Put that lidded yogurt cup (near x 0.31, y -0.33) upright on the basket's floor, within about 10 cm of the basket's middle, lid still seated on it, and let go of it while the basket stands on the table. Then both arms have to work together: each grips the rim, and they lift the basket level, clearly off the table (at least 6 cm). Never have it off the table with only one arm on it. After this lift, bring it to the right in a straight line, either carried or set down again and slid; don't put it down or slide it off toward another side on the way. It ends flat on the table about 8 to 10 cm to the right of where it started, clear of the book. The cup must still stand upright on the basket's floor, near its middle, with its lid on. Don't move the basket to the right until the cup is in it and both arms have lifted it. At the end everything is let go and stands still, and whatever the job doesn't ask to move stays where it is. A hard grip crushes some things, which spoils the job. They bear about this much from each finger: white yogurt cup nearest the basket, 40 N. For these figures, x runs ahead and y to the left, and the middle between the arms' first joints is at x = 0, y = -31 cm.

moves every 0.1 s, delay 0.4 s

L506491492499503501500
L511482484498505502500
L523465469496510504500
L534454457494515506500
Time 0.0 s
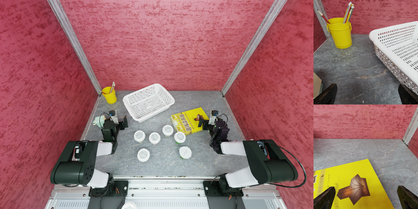C552 R589672364504529596600496497093 L436673364494531595600498507094

L546466455489518507500
L550484460484519508500
L550507473478523512500
L544520480476526515500
L551522485477531517500
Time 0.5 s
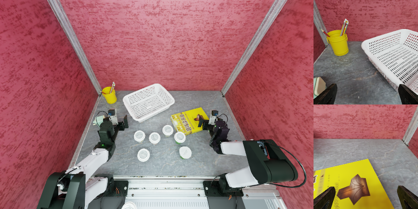C552 R589672364504529596600496497093 L443657356502526596600500498094

L562520488479535516500
L574517488481539516500
L575515489483540515500
L573513489484540514500
L572511489484539514500
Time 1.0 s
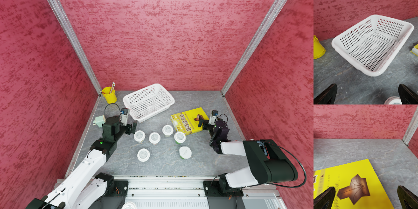C552 R589672364504529596600496497093 L466655348529550581591510461094

L571511487484539513500
L570511485483539513500
L561512483484536512500
L552512482484533512500
L535510480487526509500
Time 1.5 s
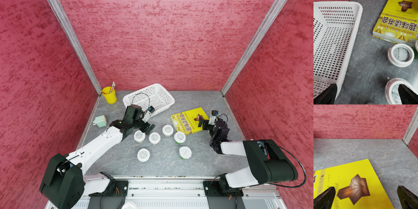C552 R589672364504529596600496497093 L494660348549571551563512423094

L523507481489520507500
L509505482491513505500
L503502486493508503500
L501501488495505501500
L501501490496504500500
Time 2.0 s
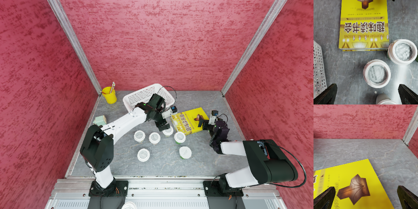C552 R589672364504529596600496497093 L518664348552583519527505404094

L502500492497503500500
L502500492497503500500
L502500494497503500500
L503499496
L502499498
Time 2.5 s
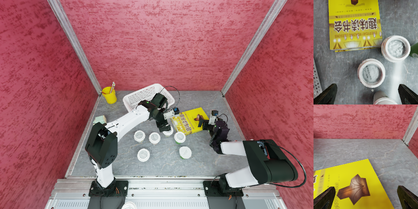C552 R589672364504529596600496497093 L519665346550586512520502402094

hold
hold
hold
hold
hold
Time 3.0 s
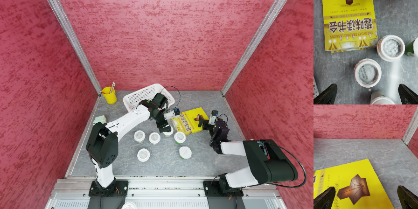C552 R589672364504529596600496497093 L520664344551586508518499402094

L502506502
L505512502
L506518502
L507523501
L505527501
L504530501
L503532502
L501533502
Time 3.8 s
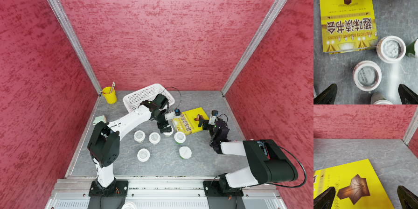C552 R589672364504529596600496497093 L521667344551586508517499401094

L500530503501497499500
L500526504502497499500
L501520504502498499500
L501517504
L500512503
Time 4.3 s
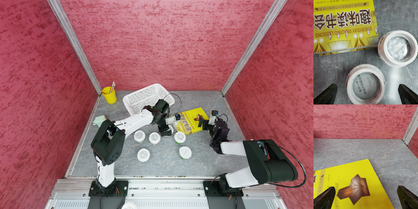C552 R589672364504529596600496497093 L522679343550586506516498401094

L498510501
L498508501
L497507500
L497507499
L496508499
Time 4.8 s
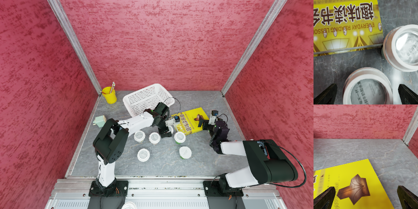C552 R589672364504529596600496497093 L523683344551585508516499401094

L497507499
L498503501
L499501502
L499501502
hold
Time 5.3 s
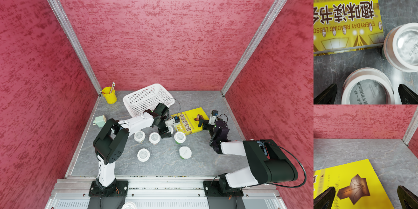C552 R589672364504529596600496497093 L523684343551585508516499401094

hold
hold
hold
L499501499499500500495
L499500499499500500495
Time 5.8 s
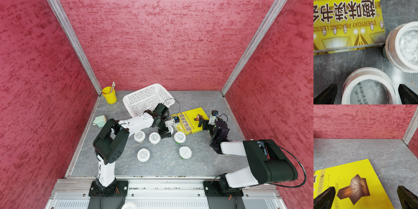C552 R589672364504529596600496497093 L523684344551585509517500401094

L499500499499500500492
L499500499499500500492
L500500499500500500492
L500500499500500500492
L500500499500500500492
L500499500500500500492
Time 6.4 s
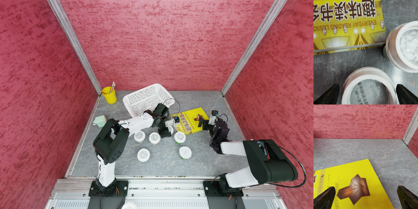C552 R589672364504529596600496497093 L523684344551586509517500402085

L500499500500500500492
L500499500500500500492
L500499500500500500495
L500499500500500500495
L500489500500500500506
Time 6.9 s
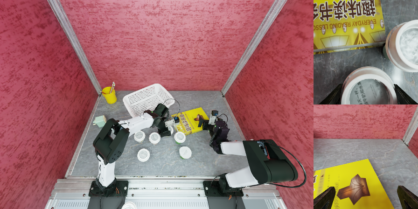C552 R589672364504529596600496497093 L522685344551586509517500402073

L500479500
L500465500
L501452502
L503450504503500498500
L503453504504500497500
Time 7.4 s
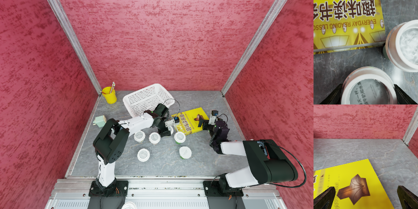C552 R589672364504529596600496497093 L522685343550586508517499402072

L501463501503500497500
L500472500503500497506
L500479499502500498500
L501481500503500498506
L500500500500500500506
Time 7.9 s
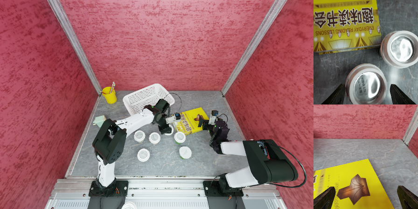C552 R589672364504529596600496497093 L522676344549587506518497402069

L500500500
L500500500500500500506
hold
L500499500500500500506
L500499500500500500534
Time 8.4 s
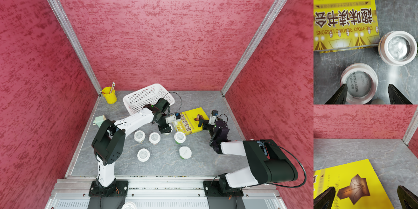C552 R589672364504529596600496497093 L522675343548587506518497402062

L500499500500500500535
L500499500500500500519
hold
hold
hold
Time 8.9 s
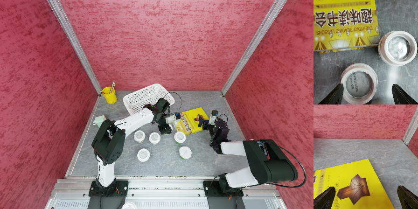C552 R589672364504529596600496497093 L522675343548587506518497402083

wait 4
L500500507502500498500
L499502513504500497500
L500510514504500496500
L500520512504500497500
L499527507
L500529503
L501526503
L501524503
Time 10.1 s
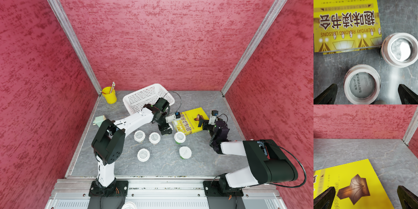C552 R589672364504529596600496497093 L522676346550586509519499402093

L500519503
L500515502
L500513501
L499513501
L498513500
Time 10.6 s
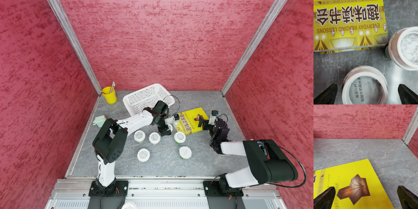C552 R589672364504529596600496497093 L522681346550586509519500402093

L498512499
L498507499
hold
hold
hold
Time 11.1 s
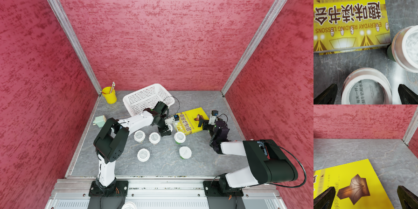C552 R589672364504529596600496497093 L522684346550586509518500402093

hold
hold
hold
L500500500500500500495
L500500500500500500495
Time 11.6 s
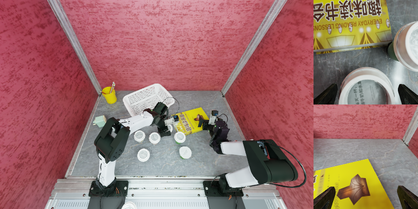C552 R589672364504529596600496497093 L522685346551586509518500402093

L500500500500500500492
L500500500500500500492
L500500500500500500492
L500499500500500500492
L500500500500500500492
L500499500500500500492
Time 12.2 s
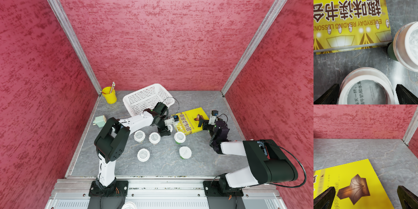C552 R589672364504529596600496497093 L522685346551586509518500402085

L500500500500500500492
L500500500500500500492
L500500500500500500495
L500500500500500500495
L500490500500500500506
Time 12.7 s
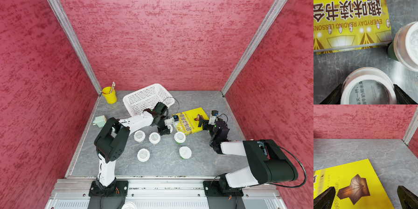C552 R589672364504529596600496497093 L522685347551586509518500402072

L500480500
L500466500
L501452501
L503449503
L502453502503500498500
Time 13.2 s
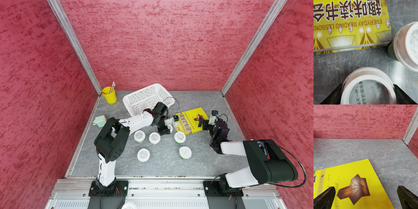C552 R589672364504529596600496497093 L522685346551586509518499402071

L500464499502500498500
L500472499502500498500
L500476500503500497500
L502475502504500497500
L503475503505500496500
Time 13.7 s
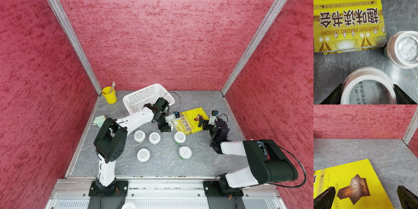C552 R589672364504529596600496497093 L522677347549587507518497402071

L503475503505500496500
L503476504505500496500
L503482503504500497500
L502492502
hold
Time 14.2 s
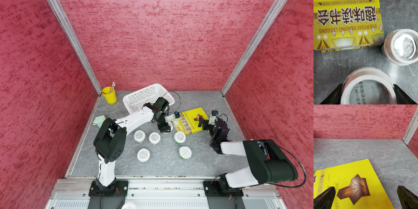C552 R589672364504529596600496497093 L521675346548588505518496402071

L500505499
L500505499
L500505499
L500505500
L500505500
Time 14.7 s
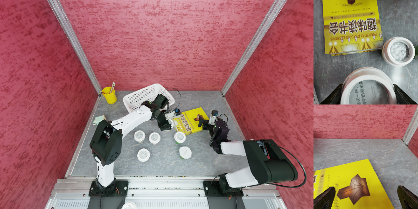C552 R589672364504529596600496497093 L522669347551585510518500402071

L500505499
L500504499
L500504500
L500504500
L500504500
L500504500
L500504499
L500504500
L500504500
L500503500
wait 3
L498487503500498500500
L496474506500496500500
L492453514500492500500
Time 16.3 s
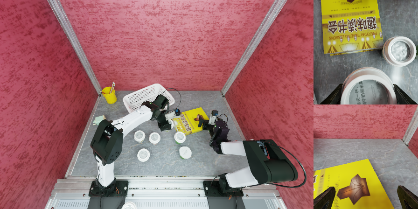C552 R589672364504529596600496497093 L522670347551586509518500402071

L488437523501488500500
L481448528500482500500
L476468527498477502500
L467494534494468504500
L463502545494461504500
L460501559497456503500
L457498566499453502500
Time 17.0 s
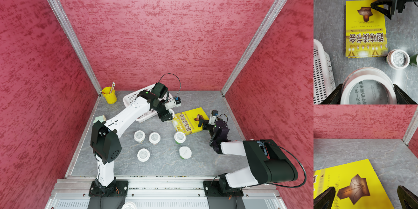C552 R589672364504529596600496497093 L521650355553583518528503404071

L458496566501453502500
L458497563501452501500
L463503553501455501500
L466509544501458502500
L467523540501468502500
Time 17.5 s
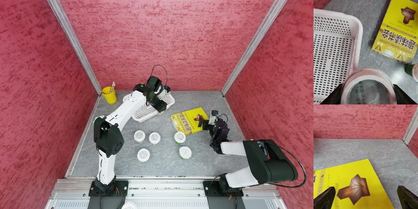C552 R589672364504529596600496497093 L508652373538586534568498427071

L467533540501476502500
L468544539502482502500
L472551538504485502500
L479549532505488502500
L486542528505490501500
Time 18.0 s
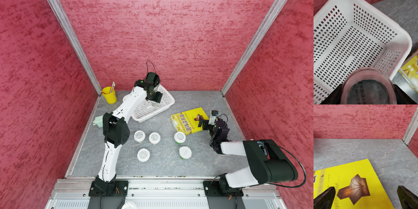C552 R589672364504529596600496497093 L498658391519587545593498464071

L491527524507493500500
L493517521507494500500
L492511516507495501500
L493509514506495501500
L493508510505496502500
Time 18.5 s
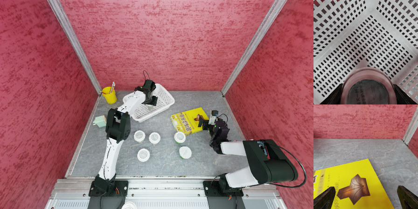C552 R589672364504529596600496497093 L490681400511589545598499478071

L492504509504496502500
L492503507503496502500
L491504505502496503500
L491504505501496503500
L491503504501496503500
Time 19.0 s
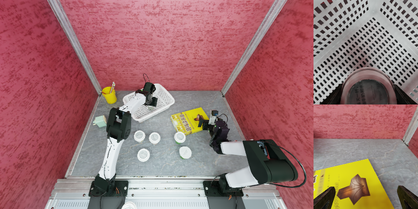C552 R589672364504529596600496497093 L490684403512587548598498479071

L492503504501497502500
L493503503500498502500
L495503502
L497503500
L498503499
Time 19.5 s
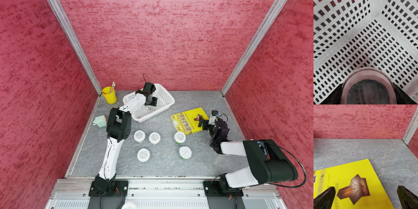C552 R589672364504529596600496497093 L490684404511586550598499481071

L499503499
L499503499
L499503499
L499503499
L499503498
L499503498
L499503498
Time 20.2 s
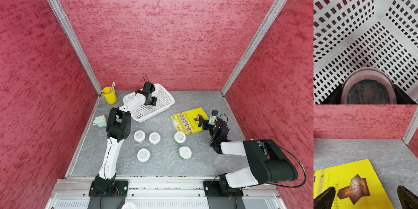C552 R589672364504529596600496497093 L488684405509586551598500482071

L499502498
L499503498
L499502498
L499502498
L499502498
L499502498
L499502498
L499502498499500500522
L499502498499500500523
L501500499500500500514
L505492502503501499500
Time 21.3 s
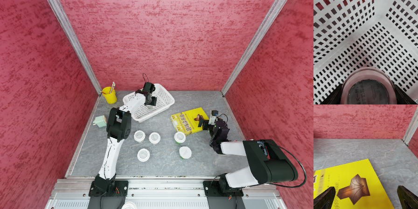C552 R589672364504529596600496497093 L488684405509586551598500482071

L507489503504501498500
L507489503504501498500
R493498502499502503500 L506488504504501498500
R486495504499504506500 L504487504504500498500
R472489509497509512500 L503477502504500498500
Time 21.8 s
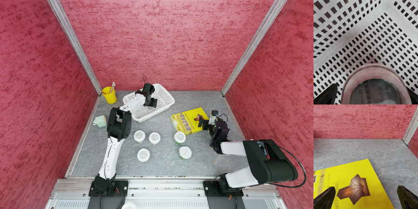C552 R589672364504529596600496497093 L486687403506588547599502483093

R464481515497515518500 L502467499503500498500
R459476518496521522500 L501449495
R461479515494525525500 L500431493
R464488512491528526500 L495423488503498498500
R466498510488529526500 L488425482503497497500
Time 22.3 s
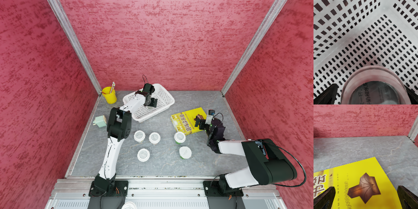C552 R581672365502532595600502497093 L486687404507587548599501483093

R466509509486529525460 L470443469503487494500
R465514507486528524460 L455459462504478491500
R465515506487528523477 L440479463505470488495
R464515506487527523500 L432483476509464486495
R466515505488526522500 L433491492513462485492
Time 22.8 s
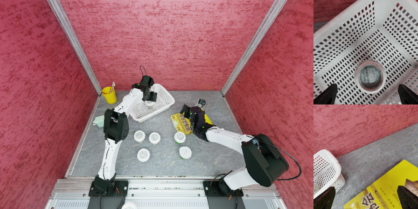C552 R555659375510539592589537474074 L485664401509584553599499485093

R468516504489525520500 L435496499514462485492
R475517500489523516500 L445499504514466486492
R481516498490520513500 L451499507513470487492
R491515495492516508500 L465495508512477490492
R496513495493513504500 L474492508510483492492
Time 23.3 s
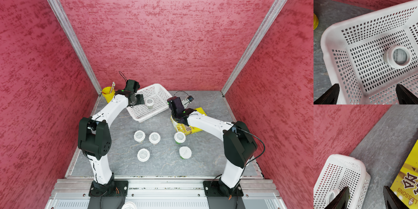C552 R535659382516553583565558451051 L462662386498583556597488521085

R501511494495509501500 L486489507508489495492
R503509495496506498500 L493488505507494497492
R505509494497503497500 L495489503505496498492
R505507496497502496500 L496490501504497499492
R504506497498502496500 L496490501503497499492
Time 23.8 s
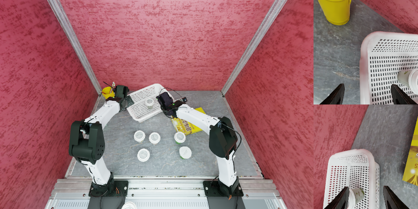C552 R526661384519562576543564437051 L446666386489578561584475547070

R504506497498502496500 L496491501503497499492
R503505498498502496500 L496493500502498500494
R502502499499501497500 L497495500
R502500499 L498499500
R502498500
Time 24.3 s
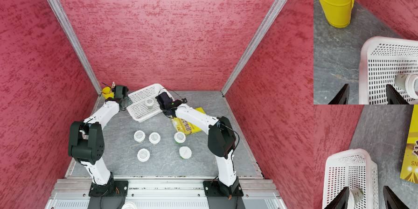C552 R526663383521564574541563434051 L445665387489576564582471549055

R501498500
hold
hold
hold
R498506507 L498509505
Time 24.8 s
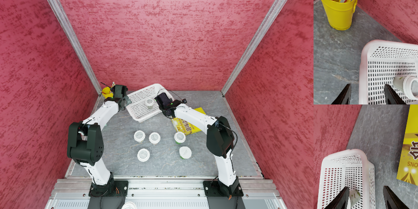C552 R527664383523565572542560432051 L445663387488575565582471550051

R495514513 L495518509499499500500
R494523521 L495528514
R495530526 L497540518498499500500
R497527524 L500542516
R500519522 L502537513
R500510518 L502527510
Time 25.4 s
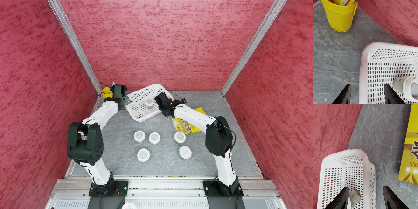C552 R525665384523565573542561433051 L443663388487574566581470550051

R498506516502499502500 L502521509
R497504512 L502519506
R498505509 L502518504
R500504506500498501494 L501517502497500500494
R500503505500498501494 L501517501497500500494
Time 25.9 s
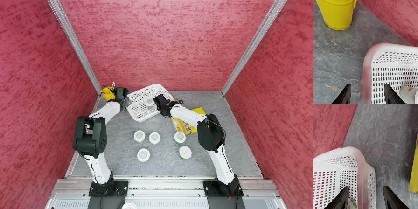C552 R525675391525564572542560432051 L443672393486574565581470551051

R500503505499498501489 L501516500497500500489
R501504504499499501489 L501516500497500500489
R501504503499499501489 L501515500497500500489
R499503502499499501489 L501509499498500500489
R498503501499499501489 L501504499499500500489
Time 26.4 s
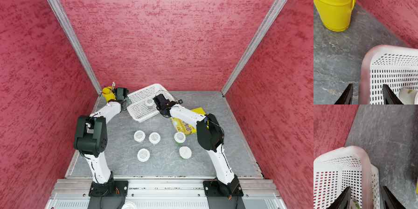C552 R524675392524563573542561433044 L443673394487574566580469551044

R497503500499499501489 L501500500500500500489
R498501500500499500489 L501499500500500500489
R499499500500500500490 L501499500500501500489
R499498500501500500492 L501499500500501500491
R500498500501500500493 L501499500500500500493
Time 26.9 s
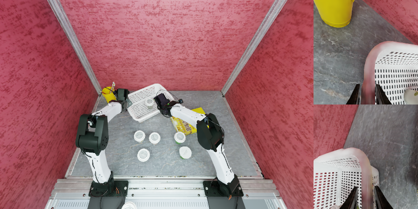C552 R525676393524564573542561433022 L443677394486576564580471552023

R500498500501500500495 L501499500500500500495
R500498500500500500495 L501499500500500500495
R500492500500500500504 L500493500500500500504
R500486500 L500487500
R500473500 L500474500
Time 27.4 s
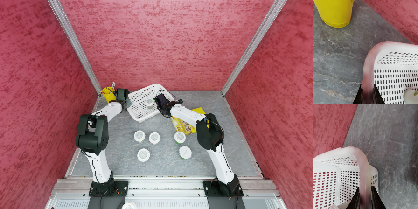C552 R524676393523565573543560433013 L443677394486576564580471552014

R500460500 L500461500
R500449501 L500448501
R500442502503501502500 L499439501
R500447501503501502500 L498443498503500502500
R499456499503501502500 L497450497503500502500
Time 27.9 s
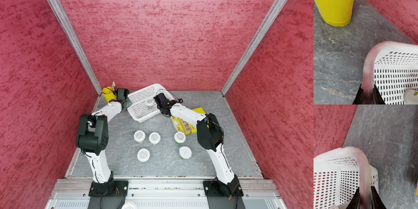C552 R525675393524566571543559432013 L443676394487577563580471552014

R499471498 L497466495
R499483498 L497476496
R499488499 L497481496
R499488500503501502500 L497481498
R499487501504501502500 L497480499503500502500
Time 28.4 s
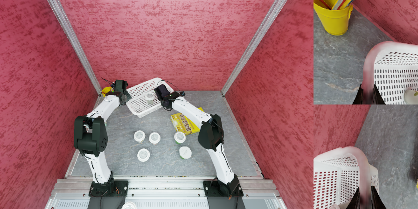C552 R525659394524566572543559432013 L444662395488577563580470552014

R499487501504501502500 L497479500503500502500
R499487501504501501500 L497479500503500502500
R499487501504501501500 L498481500504500502500
R500488501503501501500 L499484501504501501500
R502490501503502500500 L501488502503501500500
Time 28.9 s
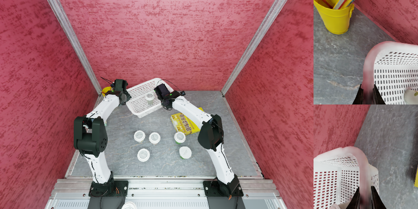C552 R525659393523567571544558431013 L444662394488578562580471553014

R504492500 L503493503502502499500
R505494500 L504497503
R505496500 L504499502
R505496500 L504499502
R505496500 L504499502
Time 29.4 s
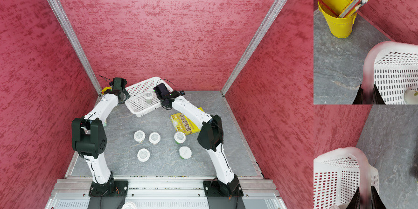C552 R523657393522565572543560433013 L442657394485576563580473553014

R504497499 L503499502
R503497499 L502499501
R501498499
hold
hold
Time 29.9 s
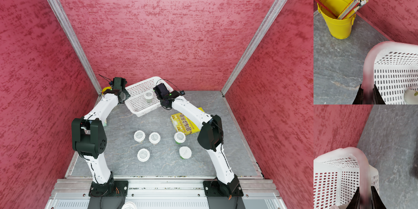C552 R524656393523565573542561433013 L442657394485576563580472552014

hold
R511501500 L511501500
R523501500 L523501500
R537501500 L536501500
R546501502 L545502500
R547511504499497501500 L545510500499497500500
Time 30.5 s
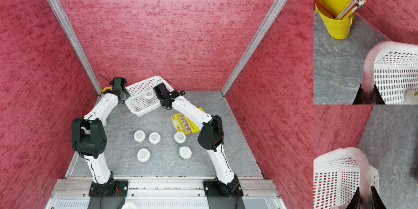C552 R524656393524564573542561433013 L443656394486576564581471552014

R544522506498496501500 L542522499497496501500
R528540506497496501500 L527543499495495501500
R515552507496495500500 L513557499495495502500
R502558507497495501500 L501563500495495502500
R496558505497495501500 L498565500496496502500
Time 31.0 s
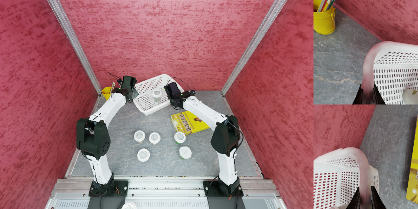C552 R543652391526562574540563433013 L462652395490573568582467547014

R495550507498495501500 L496556502497496502500
R493544507498495501500 L495550502497496502500
R493540507498496502500 L494544501497496503500
R492538505497496502500 L494542500496496503500
R492534504497496502500 L494538499496496503500
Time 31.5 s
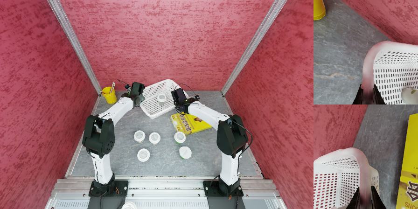C552 R548665391526563573541562433013 L467665394490574567582468548014

R492531503497496502500 L494535498496496503500
R492529503497496502500 L493533498496496503500
R492527502496496502500 L493532497495496503500
R492527502496496502500 L493531497495496503500
R492528502496496502500 L493532497495496503500
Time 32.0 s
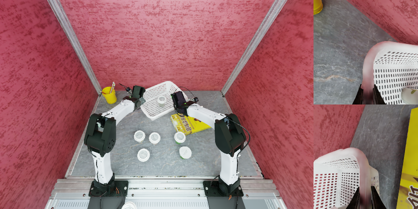C552 R549669392526562574541562433013 L467669395490573567581467548014

R492525501496496502500 L493529496495497503500
R493517500497496502500 L493521495496497503500
R495504500499497501500 L494509497498498503500
R496501499 L495504497498499502500
R497500499 L496504497498499502500
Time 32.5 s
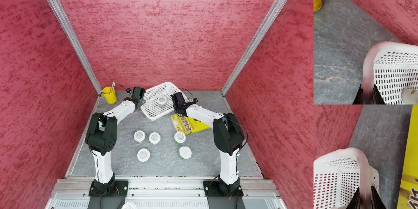C552 R548673393526563573541562433013 L467673395489574566581467549014

R498500498 L496504497
R498500498 L497504497
R499500498 L497504497
L498504497
L498504497
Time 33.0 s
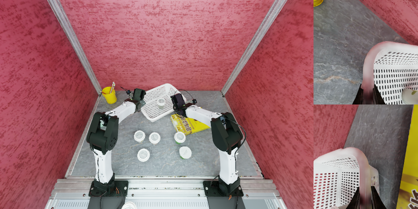C552 R548676393524564573541562433013 L467676395488574566580468551014

L498504497
L498504497
L498504497
L499503498
L499503498
L499503498
L499502498
L499501498
hold
R501500499499500500533 L500501499499501501532
R502500499499501500533 L500501499499501500532
R502499500500501500519 L502498502501501499519
R501497502 L505494505503501497500
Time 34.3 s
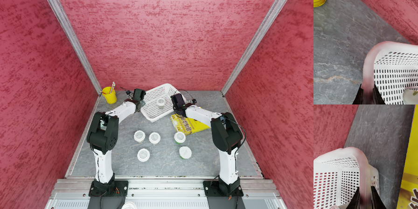C552 R547676393523564573542561433013 L466677394487575565580470552014

R501496502 L506492507504500496500
R501496503 L506492507504500496500
R501488494 L505481501504500496500
R501479486 L504470495504500496500
R501467475 L502456487503500497500
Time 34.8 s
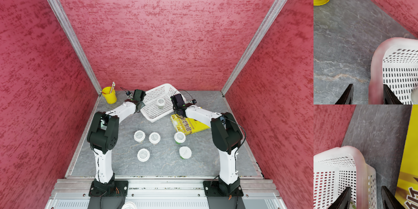C552 R547677392523566572543559432045 L464679392484577561581475553045

R502459467 L501442479503500497500
R504466470 L501441480504501497500
R506478475500503499500 L501449483503500497500
R509496485498504498500 L502467489
R509508490497504497500 L504481493
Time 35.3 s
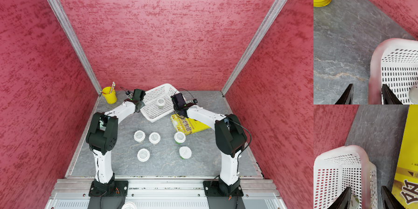C552 R546668387521565573543561434045 L464674390484577562581474553045

R508510494498503497500 L504486495
R506509496499503498500 L505484497
R506507497499503498500 L505483498503501498500
R505504498500503498500 L505483499503501498500
R504504499 L505483499503501498500
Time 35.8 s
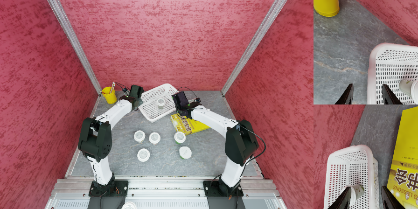C552 R546660382520564574542562434045 L463665387484577562581473553045

R503504499 L505484500503501498500
R501504499 L503489500503500498500
R500504499 L501496500
R500503500
R500502500 L500505500
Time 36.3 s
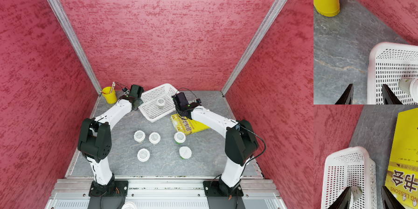C552 R547661381523564573542562433045 L463663386485576563581473553045

R500502500 L500504500
R500502500 L500504500
R500502500 L500504500
R500502500 L500504500
R500502500 L500504500
R500502500 L500504500
R500502500 L500504500
R500502500 L500504500
R500502500 L500504500
L500503500
L500503500
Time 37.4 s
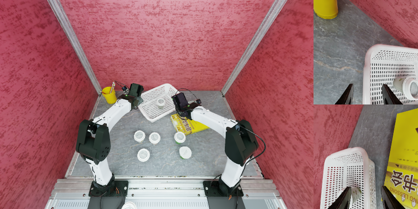C552 R548662381524564573542561433045 L464660386486575565580470552045

L500503500
L500502500
L500502500
L500502500
L500502500
L499502500
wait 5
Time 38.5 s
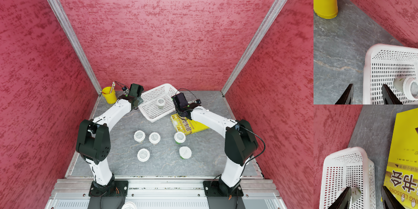C552 R548662381524564573542561433045 L464660386486575565580470552045

hold
hold
hold
hold
hold
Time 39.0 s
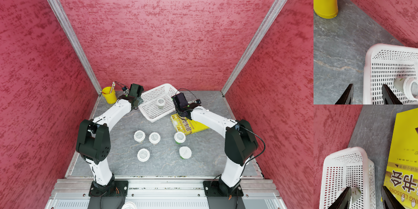C552 R548662381524564573542561433045 L464660386486575565580470552045

done
